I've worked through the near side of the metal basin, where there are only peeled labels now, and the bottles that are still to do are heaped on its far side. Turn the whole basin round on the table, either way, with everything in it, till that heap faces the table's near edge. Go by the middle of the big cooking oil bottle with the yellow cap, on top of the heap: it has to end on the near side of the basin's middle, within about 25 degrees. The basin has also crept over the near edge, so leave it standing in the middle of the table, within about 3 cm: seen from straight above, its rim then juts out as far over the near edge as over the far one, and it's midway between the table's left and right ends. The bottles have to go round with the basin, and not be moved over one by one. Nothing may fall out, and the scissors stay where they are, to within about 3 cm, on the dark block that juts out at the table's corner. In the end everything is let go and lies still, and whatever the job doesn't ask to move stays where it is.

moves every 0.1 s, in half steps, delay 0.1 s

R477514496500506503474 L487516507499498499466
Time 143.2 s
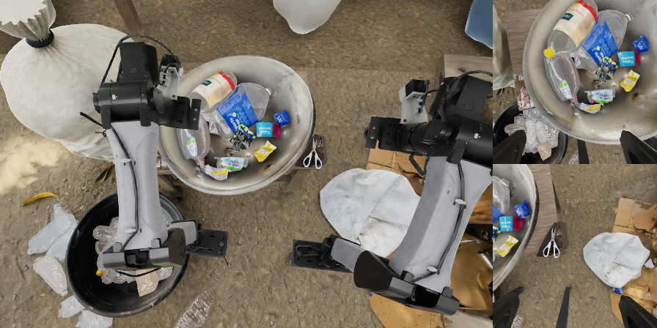C569 R581633321507587548599500486092 L455634337508588546599499485092

R456526492501510504474 L477532513497498497466
R416548483504522510486 L455564525496494496482
R392554478511534512500 L445582538497496491500
R383558478515546516500 L440594548499498490500
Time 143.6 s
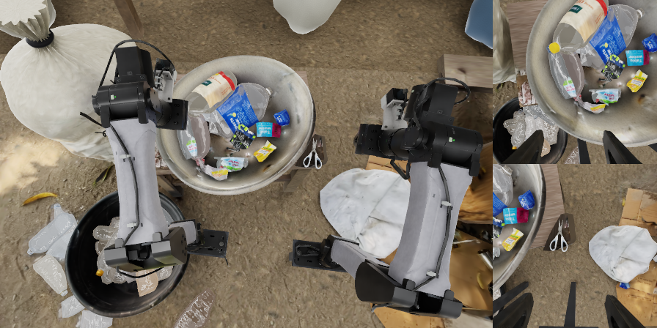C569 R568642318504590543599503485066 L448643338506590542600497492058

R389560484516556518500 L440592556500500489500
R397564492518566519500 L443592559503502489500
R398568497519570520500 L446592559505502487500
R401572497520576525500 L446598556505500487500
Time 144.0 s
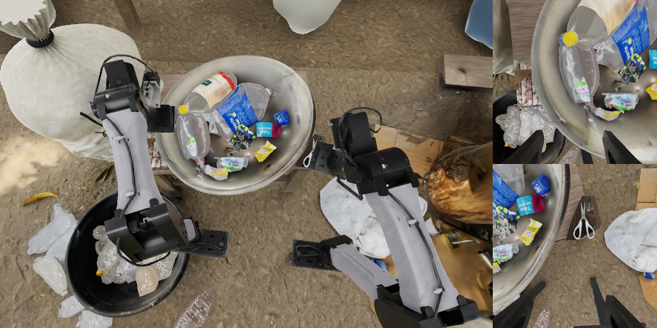C569 R546656312505590543595509470066 L436661344508592538600492498058

R404574497522580526500 L446602556503498486500
R404582500522586529500 L446606553503496486500
R404592500520588530500 L449608551502496484500
R423582503520582530500 L460596543502496484500
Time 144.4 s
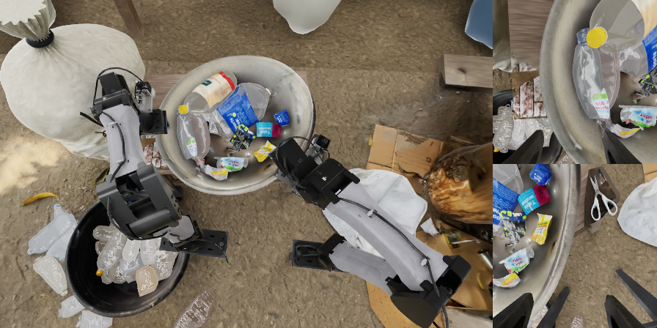C569 R530669309508589544583518447066 L428677349511593535599487504058

R440568507520574530500 L469582537503496486500
R463546510520562525500 L482558528505498487500
R473536509515548519500 L491542520503498489500
R487520507512534510500 L498524513505500490500
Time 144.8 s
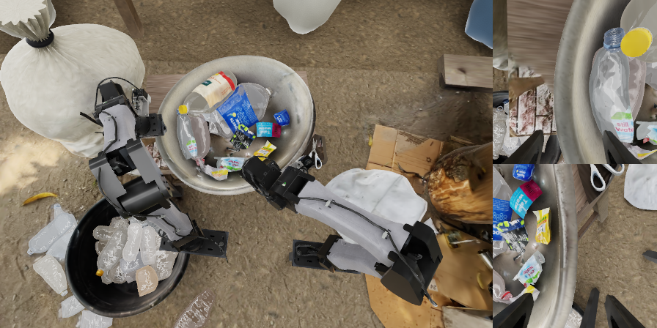C569 R519680308511588546560531426066 L421690354513593534598483508058

R500510506508520503500 L505514506503502492500
R507504502507512499500 L508508500502502490500
R511506500504508496500 L510508499500502492500
R513506499503504494500 L510510496499502490500
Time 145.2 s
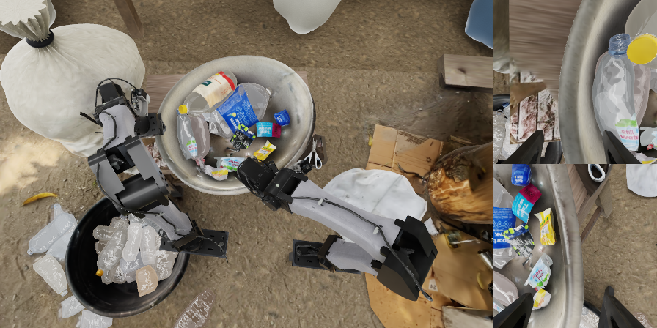C569 R517681309510587547550537422066 L421691355513593535598483508058

R511506498502504493500 L510510496499502490500
R510504499502502493500 L509508497500502492500
R507502499500500494500 L507506496
R506502497 L506504497
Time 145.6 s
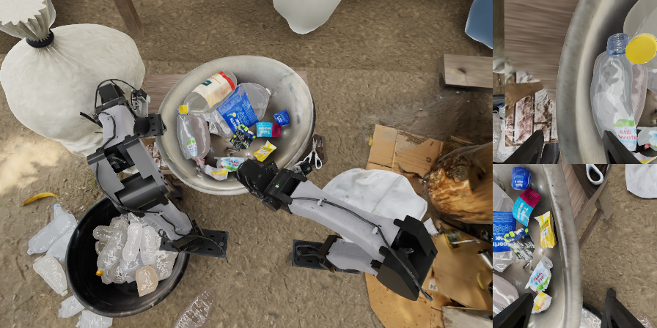C569 R518682309512587549549537421066 L421692355516592535598480508058

R503502497
R503502497
R503502497
R503502497
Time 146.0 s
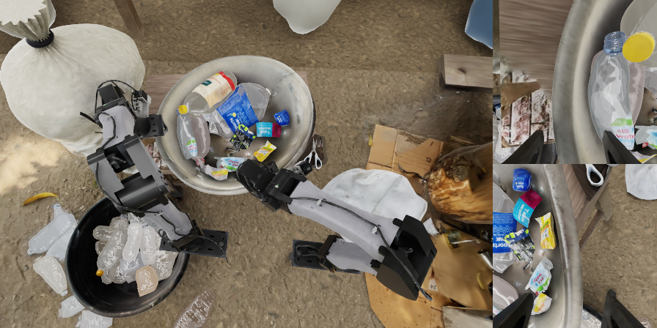C569 R518682309513586549549537421066 L422692355518592536597478508058

R503502497
R503502497
R503502497
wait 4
R500508500499498499500 L494506497493496501500
R497514500499496496500 L487514495487494501500
R498530513 L489528502489494502500
R496540525 L493534512490494504500
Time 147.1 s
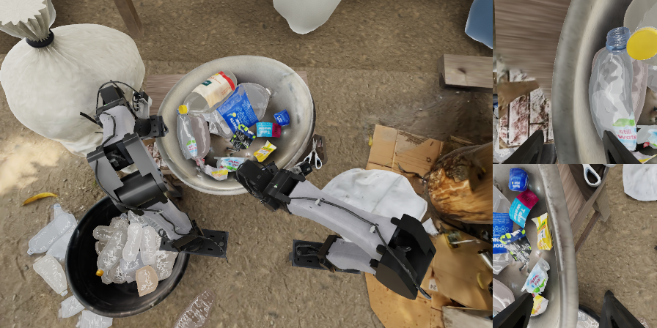C569 R519684309515587548550535421066 L422695355519592533597477508058

R496544534504496504500 L495532518497496506500
R494540541505498509500 L498534521498496507500
R492528538507498510495 L501528518501496507495
R486520532508498512495 L505528511500496506495
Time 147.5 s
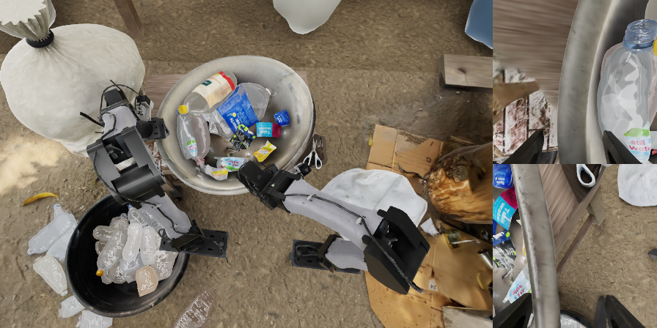C569 R522692311518587546553531421064 L421702356519593531597477509056

R482510525507498513490 L505516506498496504490
R484502521505498511490 L501506507500496506490
R482498519505500511490 L500502506498496504490
R485498517504500510490 L501502504497496506490
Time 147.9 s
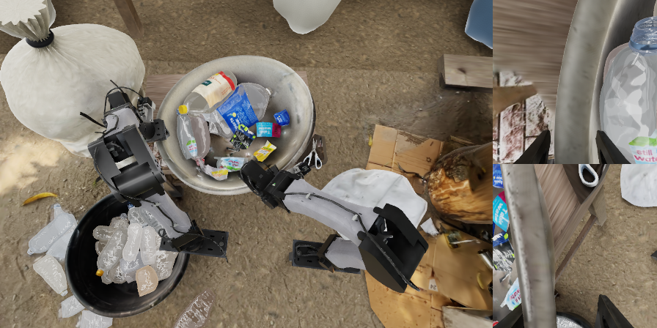C569 R521694312517587547553532422051 L422704356518593532597477510042

R485498514503500509490 L503500503497498506490
R487498512503500509490 L503502503496498504490
R488498511501500507490 L499500501497498506490
R491498508500500506490 L496500498498496504490
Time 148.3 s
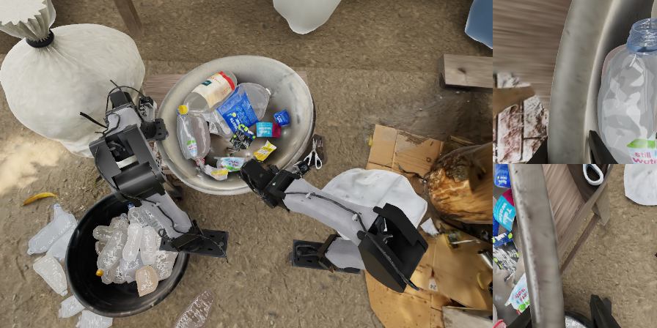C569 R520694313515586548553534422037 L423704357518593531597478510030

R494498503500500503490 L494500500498498504490
R496498501500498503490 L494500500498500504495
R497498500500500500490 L494500500498502504495
R500498497499500499490 L494500500500502506495
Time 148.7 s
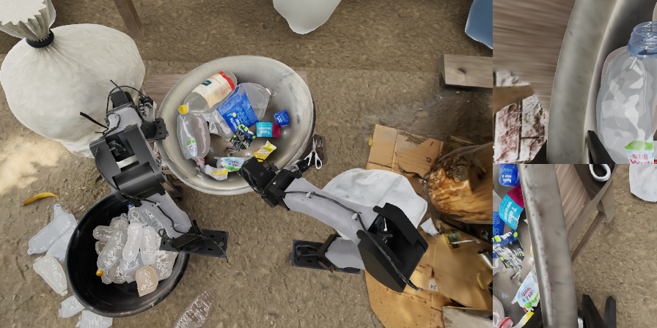C569 R519694314513586549552537423023 L423704357518593531597477512028

R503500494499500499490 L494500500500502506505
R506502492497500497491 L493500498
R506502492497500497495 L496500498
R506502492497500497495 L496500498
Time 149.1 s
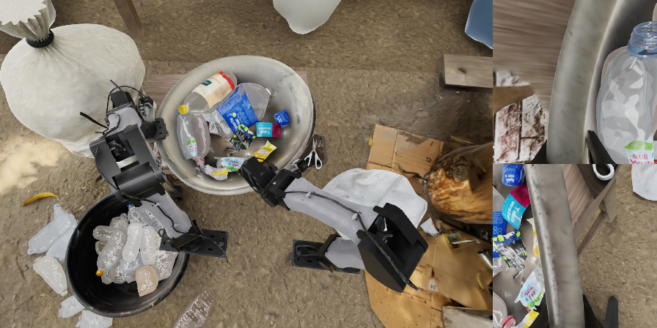C569 R519693315512586550551538423017 L423704357518593531597477512028

R514486500497496497495 L496482490498498504500
R524472508497490497505 L498462480498494504500
R536460521497480497500 L501450463498484504500
R548452534497472497500 L505438446500476506500
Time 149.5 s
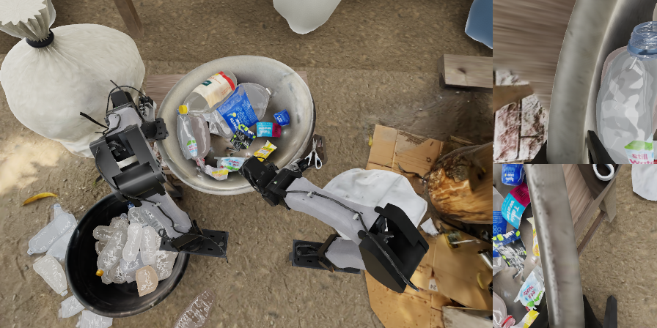C569 R520692315510587548553536424018 L424703356518594530596477515027

R559454554500462497500 L508442430503464506500
R561462574506454497500 L508448421504458507500
R555470591510448499500 L511462418504450507500
R549476602513446499500 L512474425504448507500
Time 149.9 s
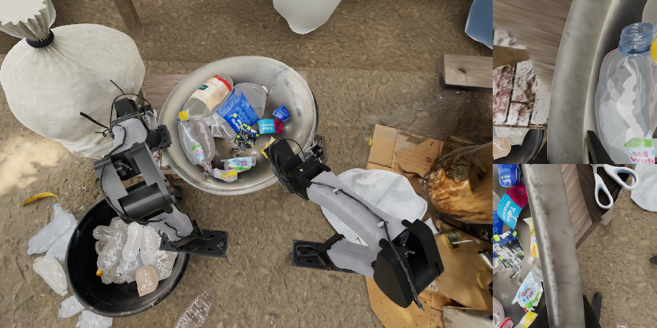C569 R530689320504590543564531429018 L429699345514594531593477528027

R542476615517444501500 L515478431505446509500
R534472627520440501500 L518480434504444510500
R525468638521438502500 L522480438505442511500
R519464644524436502500 L523480440502440511500
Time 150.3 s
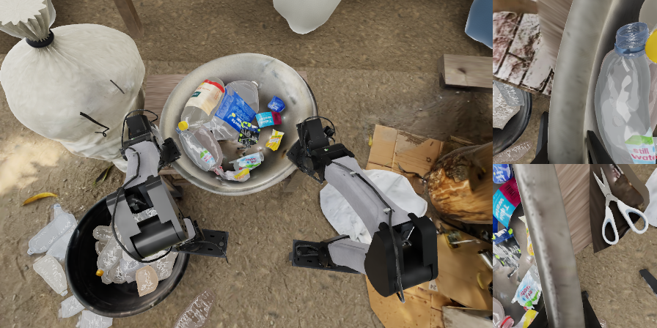C569 R541689333492592538578530445019 L437698332506594533583477550026

R511460646527438502500 L532484443502440511500
R505458646527438502500 L536486442500438508500
R500456646525438504500 L542492439498436507500
R494454646525436504500 L546494438496434504500
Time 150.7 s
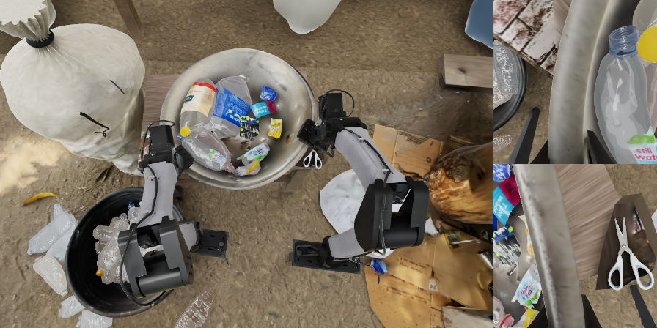C569 R547689349483592535587530462019 L445697326496593536573478565026

R484456644525436506500 L552498438494434503500
R477458639524436508500 L556500437493432501500
R466464633522438509500 L559504440493432501505
R456468629520436509500 L559504440492430500500
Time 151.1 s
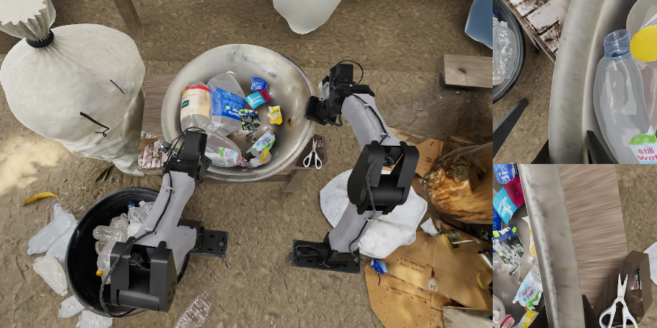C569 R551687369475592532594531485018 L457696322486592537557477579026

R447478613517442512500 L551508446490434498500
R443486597515448513500 L541506453489440500500
R447506569512458513500 L525514457487450501500
R447522552511464515500 L516522458486458500500
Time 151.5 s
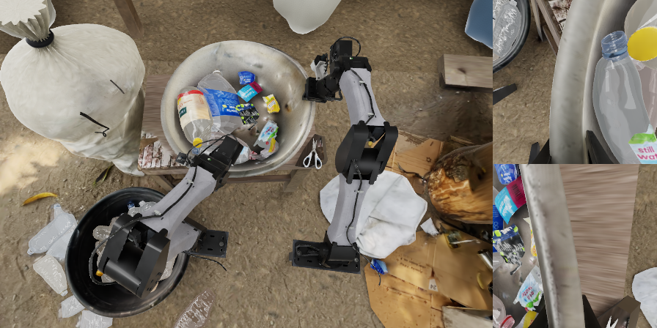C569 R550687386468591528595531508018 L469697320479591535536474590025

R451536530509472513500 L500530459484468501500
R454544518508480512500 L491534462484478501500
R459532514510484510540 L488528464484486501533
R459524514510486507540 L488524464486490500533
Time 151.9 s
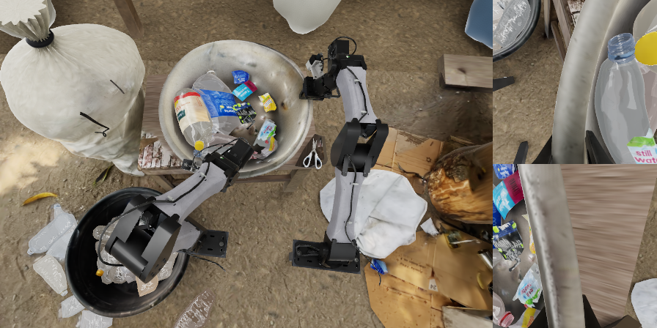C569 R549693388463590523593534515034 L471701318474591531525476594038

R464506523514488506531 L494512470489492497519
R472498529517490506509 L495508474490492495500
R498476524515492508505 L504482477490492495500
R515454519515494508500 L511460479490492495500
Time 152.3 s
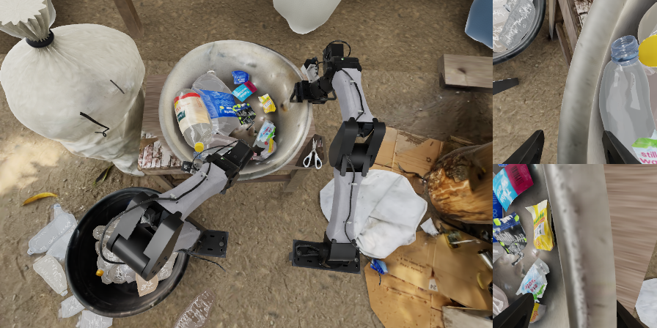C569 R546694387462590521592535518065 L470702317473592529525477594057

R535430478515512505500 L486432491490508495500
R552416435513530505500 L460410507492522494500
R539424395514550503500 L415426517490542495500
R521412409531566498500 L392452522486558497500
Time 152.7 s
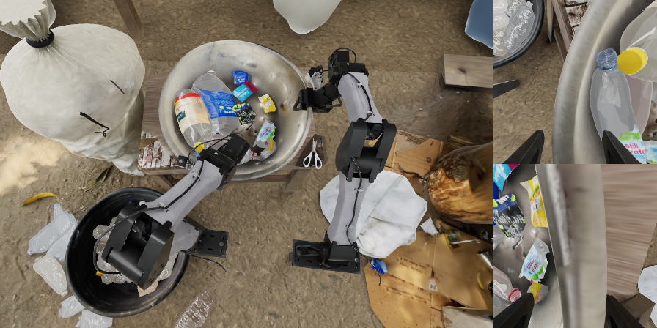C569 R550693374462591515592537509065 L466693319473591531527476593057

R495430422540574493500 L393478535482574498500
R480452431540580493500 L409490552485588495500
R458474438536582494500 L428492581492596491500
R450482438534586495500 L436486610500598489500
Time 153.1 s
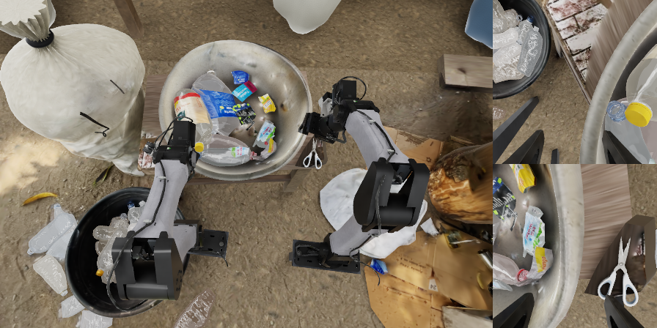C569 R548689345476593529592531476065 L441691322478595523550491586057

R438484443534590495500 L442484631507598488500
R431484444535592497500 L442484640513596488500
R417486449534596498500 L449488644516592488500
R412492450532602502500 L451490644516588488500
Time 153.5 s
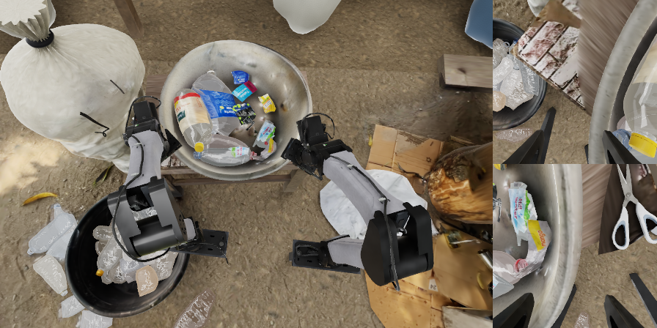C569 R535692328491593536584526452065 L429693337489597523576493565057

R418492465531598504500 L466492633516580488500
R430496469527594505500 L476492618515570489500
R451498486523580504500 L493492586510554488500
R458488499523566504500 L502492567509542486500
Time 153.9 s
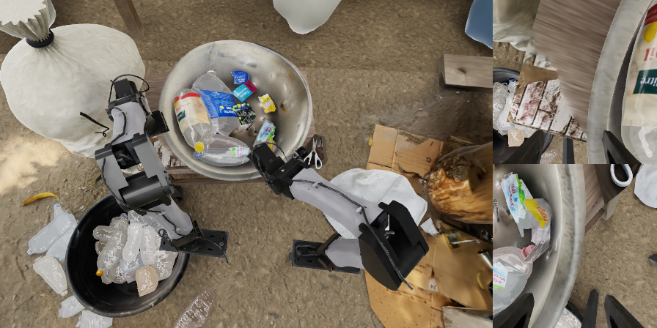C569 R519694318508591542563528428065 L419694357498596527594493534057

R480482511521548505500 L509490536508528485500
R495482515517532503500 L514490517506516483500
R504484516516520502500 L514488509506510483500
R501486516514512500500 L514488509506506483500
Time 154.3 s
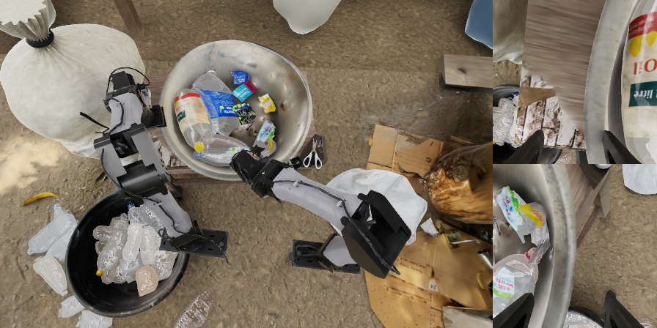C569 R515694316515589543547531418065 L419695362501596527598493521057

R497486517514508500500 L512486513506504483500
R497486517511506500500 L512486513508502482500
R494488514510502502500 L511490512508500485500
R494490511507500502500 L514496506505500487500
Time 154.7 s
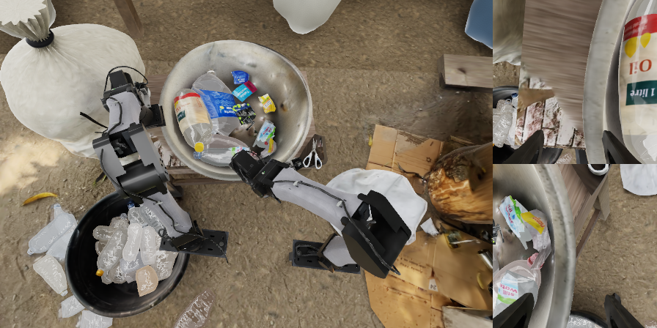C569 R516693317517588545544534417065 L418694362504596528598491520057

R494496505 L514498506503502492500
R494498505 L510498505502502493500
R493498504 L506498503
R494498505
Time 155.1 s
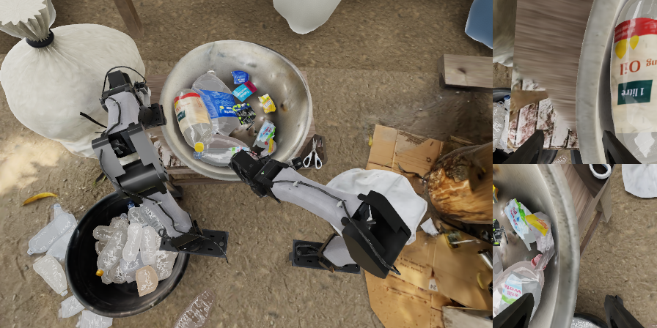C569 R516693318518587546544535417065 L420693363508595529597486519057

R494498505
R496498504
R497498503
hold
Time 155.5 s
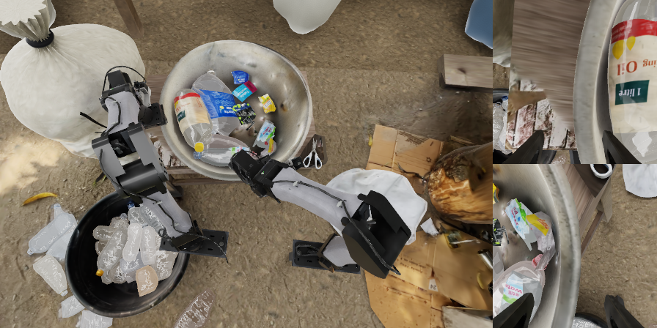C569 R516693318518587547544535417065 L420693363509595529597485519057

hold
hold
R507510507502500496500 L504510513504500499500
R512520513503500494500 L509522524509500497500
R515536525502500493500 L512540530509500497500
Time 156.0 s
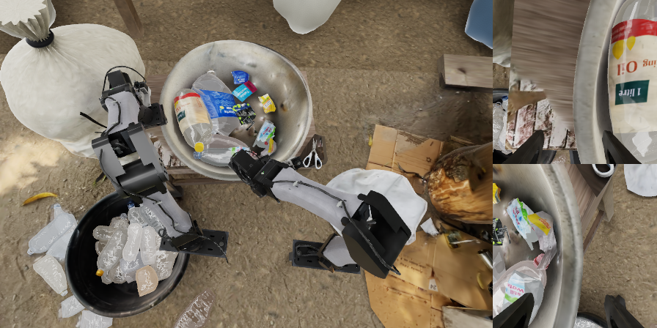C569 R515693319517586548544537418065 L420694363510595530597485518057

R519554529500500492500 L512554536507500499500
R529564528497500491500 L515562527
R532564522499500493500 L519562520
R526552514499498496495 L519552515503498497495
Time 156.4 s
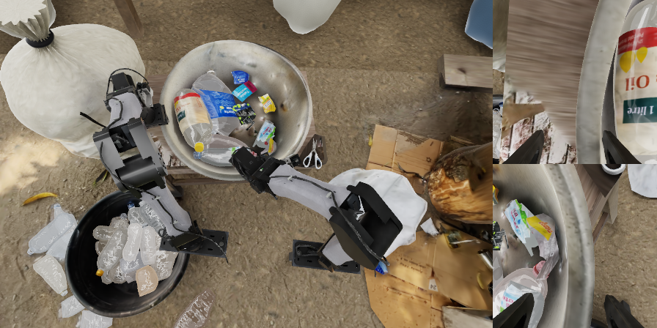C569 R516698323518586548543537418065 L420700367510595531597484518057

R521542508499498496495 L517542512504498499495
R517532503499498496490 L512530507504498499490
R516524499496498496490 L508524503503496500490
R517520495496498496490 L506522500500496500490
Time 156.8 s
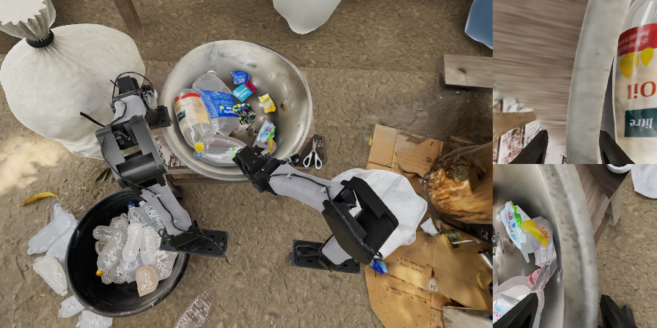C569 R517702325518585550544539419053 L423703369512594533597482516045

R520520492495500494490 L500522500500496503490
R519520491495500494490 L499522499498496504490
R520520489495500494490 L496522498497494506490
R517518489495500494490 L494520497497494506490
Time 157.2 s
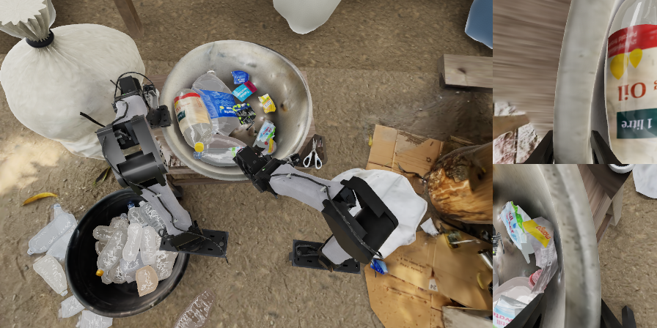C569 R517703325518585550544538419040 L424704369514593534597480515033

R510512493496500496490 L490518495497496506490
R504506499499500499490 L486516494497496506490
R501502499499500499490 L485514492496498507490
R501500499499500499490 L485514492497500508495
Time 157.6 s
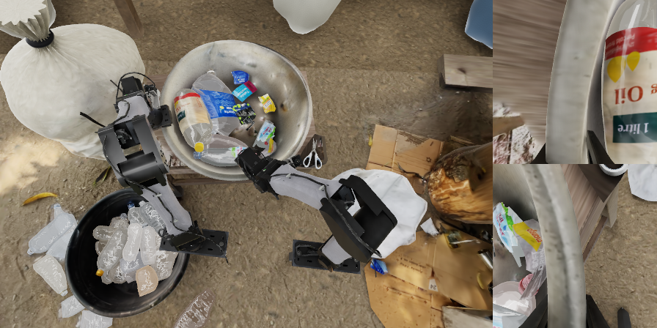C569 R519705325519585549544537418023 L425704370515593535596478518026

R503502497499500499490 L485514492495502510495
R503502494499498499490 L485514492497502511495
R503502494497496497490 L485514492497502511505
R503502494496496496495 L485514492497502511500
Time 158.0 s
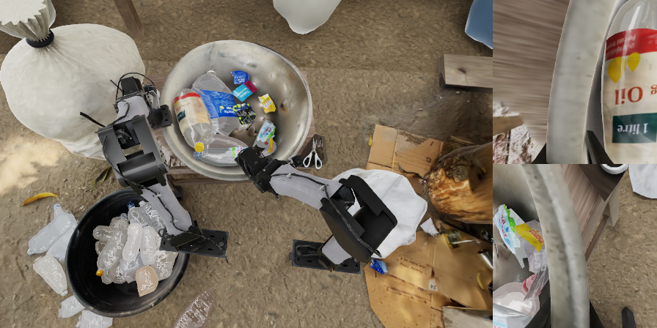C569 R519704325519585549542538418021 L425704370515593535596477518025

R503502494496494496495 L485514492497502511500
R513486502496490496495 L486494483497498511500
R521470508496484496505 L488474473495494510500
R536458521496476496500 L492460453495484510500
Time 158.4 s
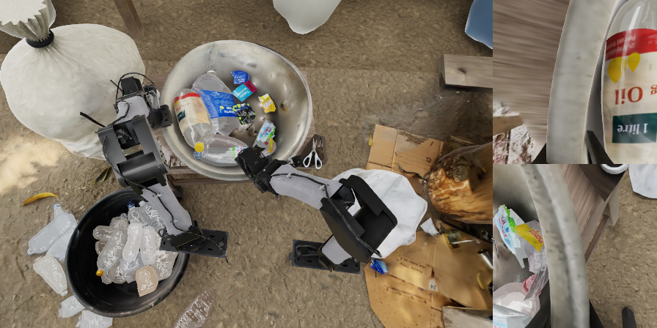C569 R519704326519585549542538418021 L425704370515593535595477519025

R546448528499468496500 L495446436495478513500
R555450541499456496500 L500444415495468515500
R560454556502448496500 L500446407497462517500
R559462571503442494500 L506458407498456518500
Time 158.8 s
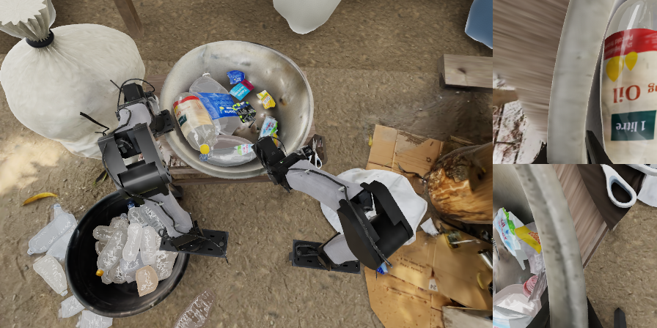C569 R527700331513587548550536421020 L429702361513593535591475532024

R551468581506436495500 L509468410498454518500
R542470589507434493500 L510474414497452520500
R535468596509432495500 L511478415497450520500
R523466607510430496500 L513480417495448521500
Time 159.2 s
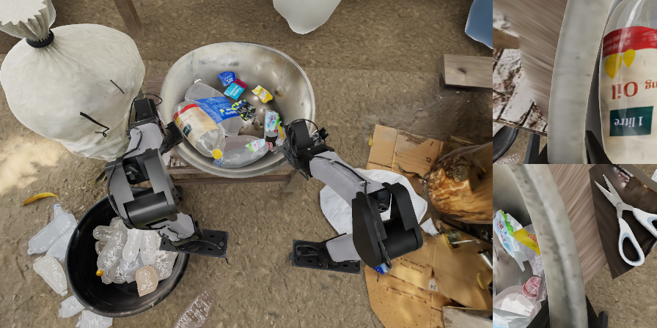C569 R541699342501588547567534434020 L437701347506593536581474553024

R515466615513428496500 L515482417495446521500
R505464619514428498500 L518482420494444522505
R498460620514428498500 L521484420492444521500
R490456621514428498500 L527486423492444521500
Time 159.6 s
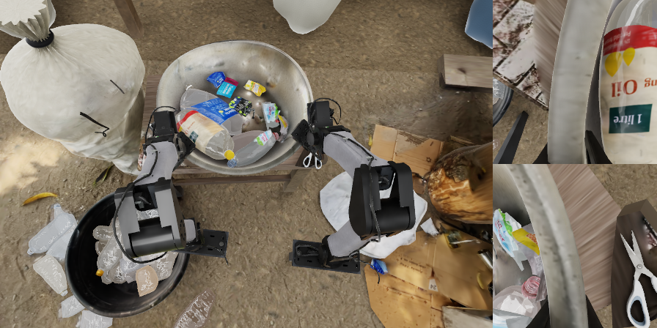C569 R547700356491589545579534449020 L445700339498593537568474569024

R486456620514428500500 L529486420491442520500
R475460619514428500500 L532488420488440519500
R467462616513428502500 L535492418487440518500
R457466612513428502500 L537494419485440517500
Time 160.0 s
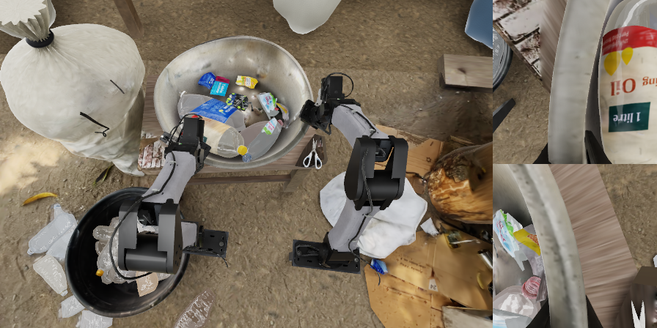C569 R552698377479588542590534473020 L458699333488593536547474584023

R447468607511428503500 L538494421484440515500
R440474591510434505500 L531496427481444515500
R442482576508440506500 L526498434480452513500
R445498549507450504500 L513508438480462513500
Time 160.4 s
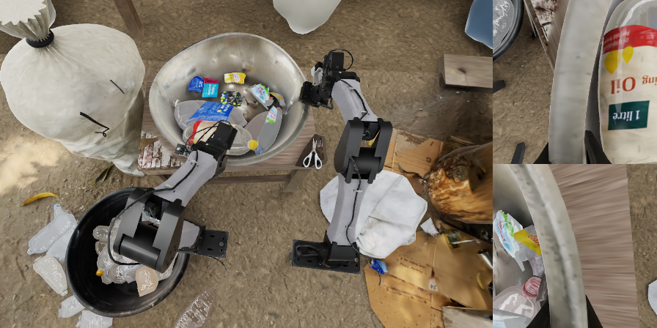C569 R550698393471588538594534494020 L468700330480592533527472592023

R445512532507454504500 L503516439478470515500
R451528513504464504500 L486524442477480513500
R456536500506470503500 L478526444475490515500
R459522494506474500540 L473520445477496513536
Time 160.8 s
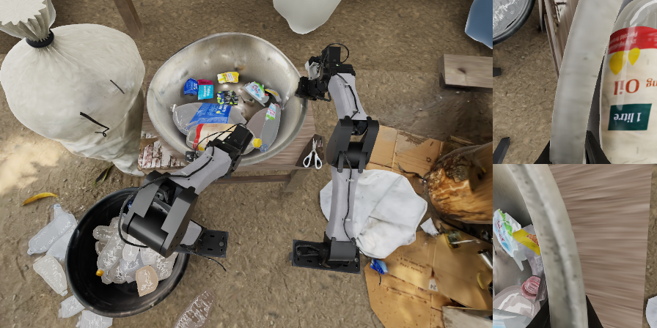C569 R548703400464587535593537504020 L473703329475592531514472595022

R459516492506474500540 L475518444476498512536
R462498500507480502529 L479508454480498508520
R469494502504488504507 L487496468487500504500
R480480497503492506500 L494478467487502504500
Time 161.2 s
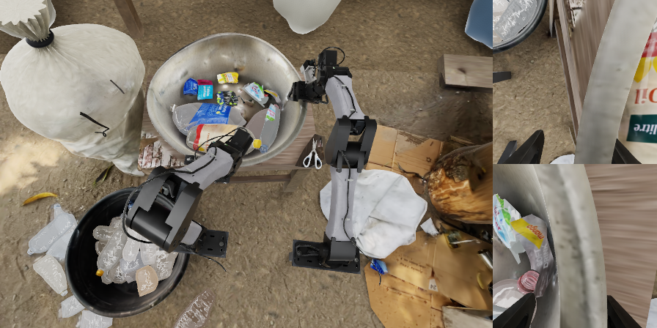C569 R546706399464587532593534513065 L471706326472592526513477596057

R488464490503494506500 L498460463487502504500
R502436473503496506500 L498430460487508504500
R514408459501496507500 L499400458487514504500
R524372450507498507500 L491380462490524504500
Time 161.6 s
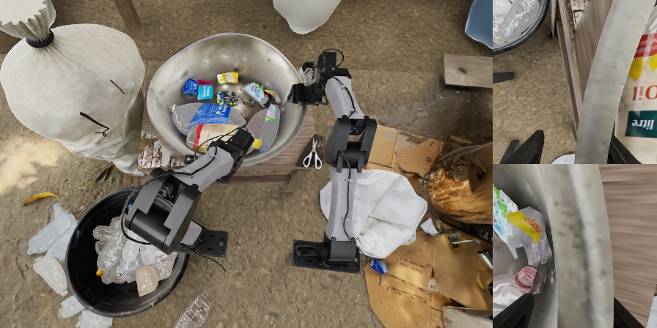C569 R546708396464589529593534514065 L471703325471593525514478597057

R534340454514500509500 L484374466490534504500
R533346456514500509500 L476392465489538505500
R524368461514498509500 L473408465486538505500
R508406465508498509500 L473430468486532505500
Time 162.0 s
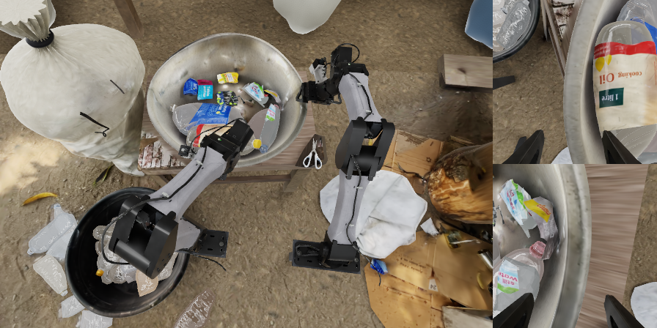C569 R553693389464588531593533514065 L471687324474592530525476594057

R497430465504496510500 L480442470486528502500
R491444476504496510500 L488458473487522501500
R492444486507498510500 L495466474492516500500
R492442491507500510500 L498470477493512498500
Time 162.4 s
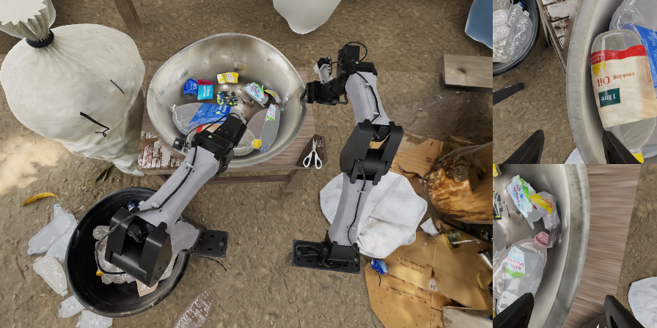C569 R554690385464589529593533515065 L468682323474592528535482592057

R492440494510500510500 L499470479494510497500
R492438497510500510500 L499470479496508496500
R492438497510500510500 L501470480497506494500
R493444498510500507500 L499474484497504497500
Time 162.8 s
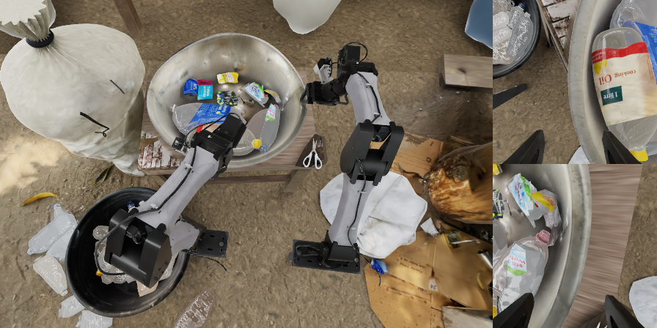C569 R554688384463588529593534515065 L468681323475593528537482591057

R494458500508500506500 L498486486
R496480501 L498498489
L497504491
R500512500 L499502496
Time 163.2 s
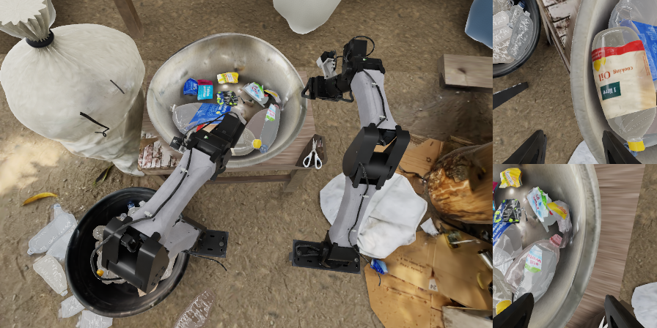C569 R553681384460586533592536517065 L468678321477593528538483591057

R501512501
R501512501
R501512501
R501512501
R501510501
R501510501
R501510501
R501510501
R501510501
R501510501
R501510501
R501510501
R501508501
R501508501
R501508501
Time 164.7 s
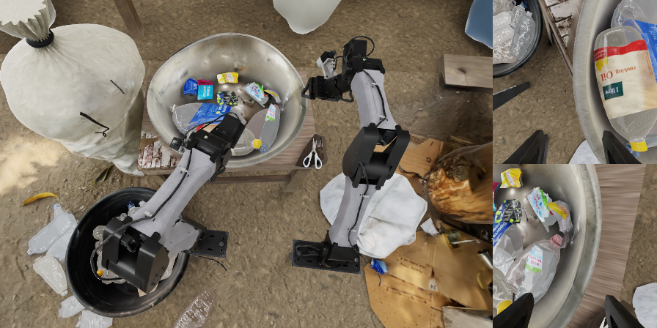C569 R553681384460586533592536517065 L468679320476593527538484591057

R501504501
hold
hold
hold
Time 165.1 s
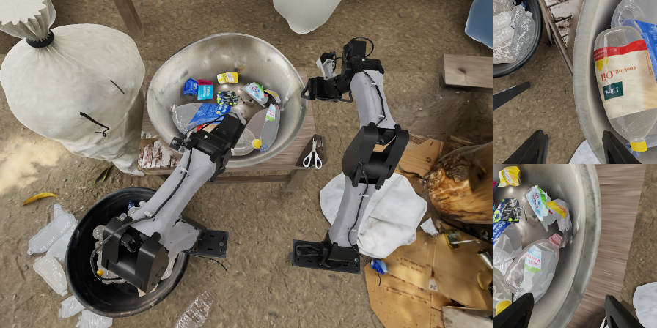C569 R553682384460586532592537517065 L468679320476593527538484591057

hold
hold
hold
hold
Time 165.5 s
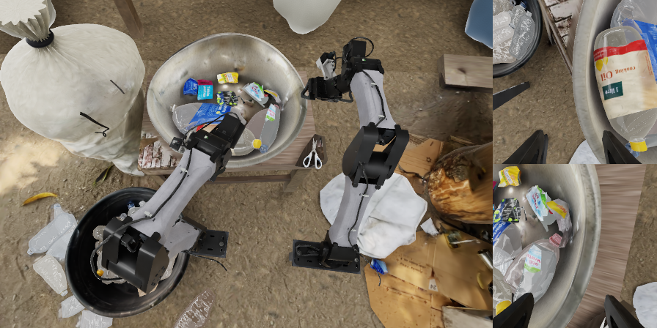C569 R553682384460586532592537517065 L468679321476593527538483591057

hold
hold
hold
hold
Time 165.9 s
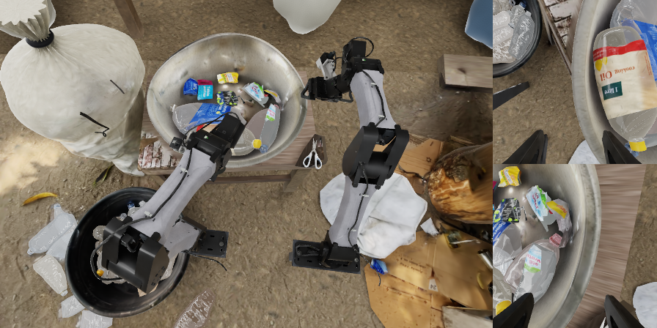C569 R553682384460586532592537517065 L468679321477593527538483591057

hold
hold
hold
hold
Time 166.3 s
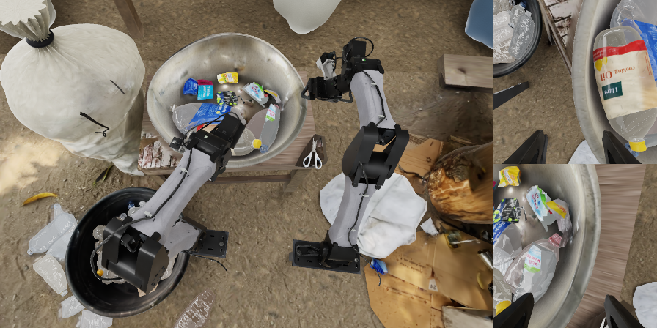C569 R553682384460586532592536517065 L468679321477593527538483591057

done
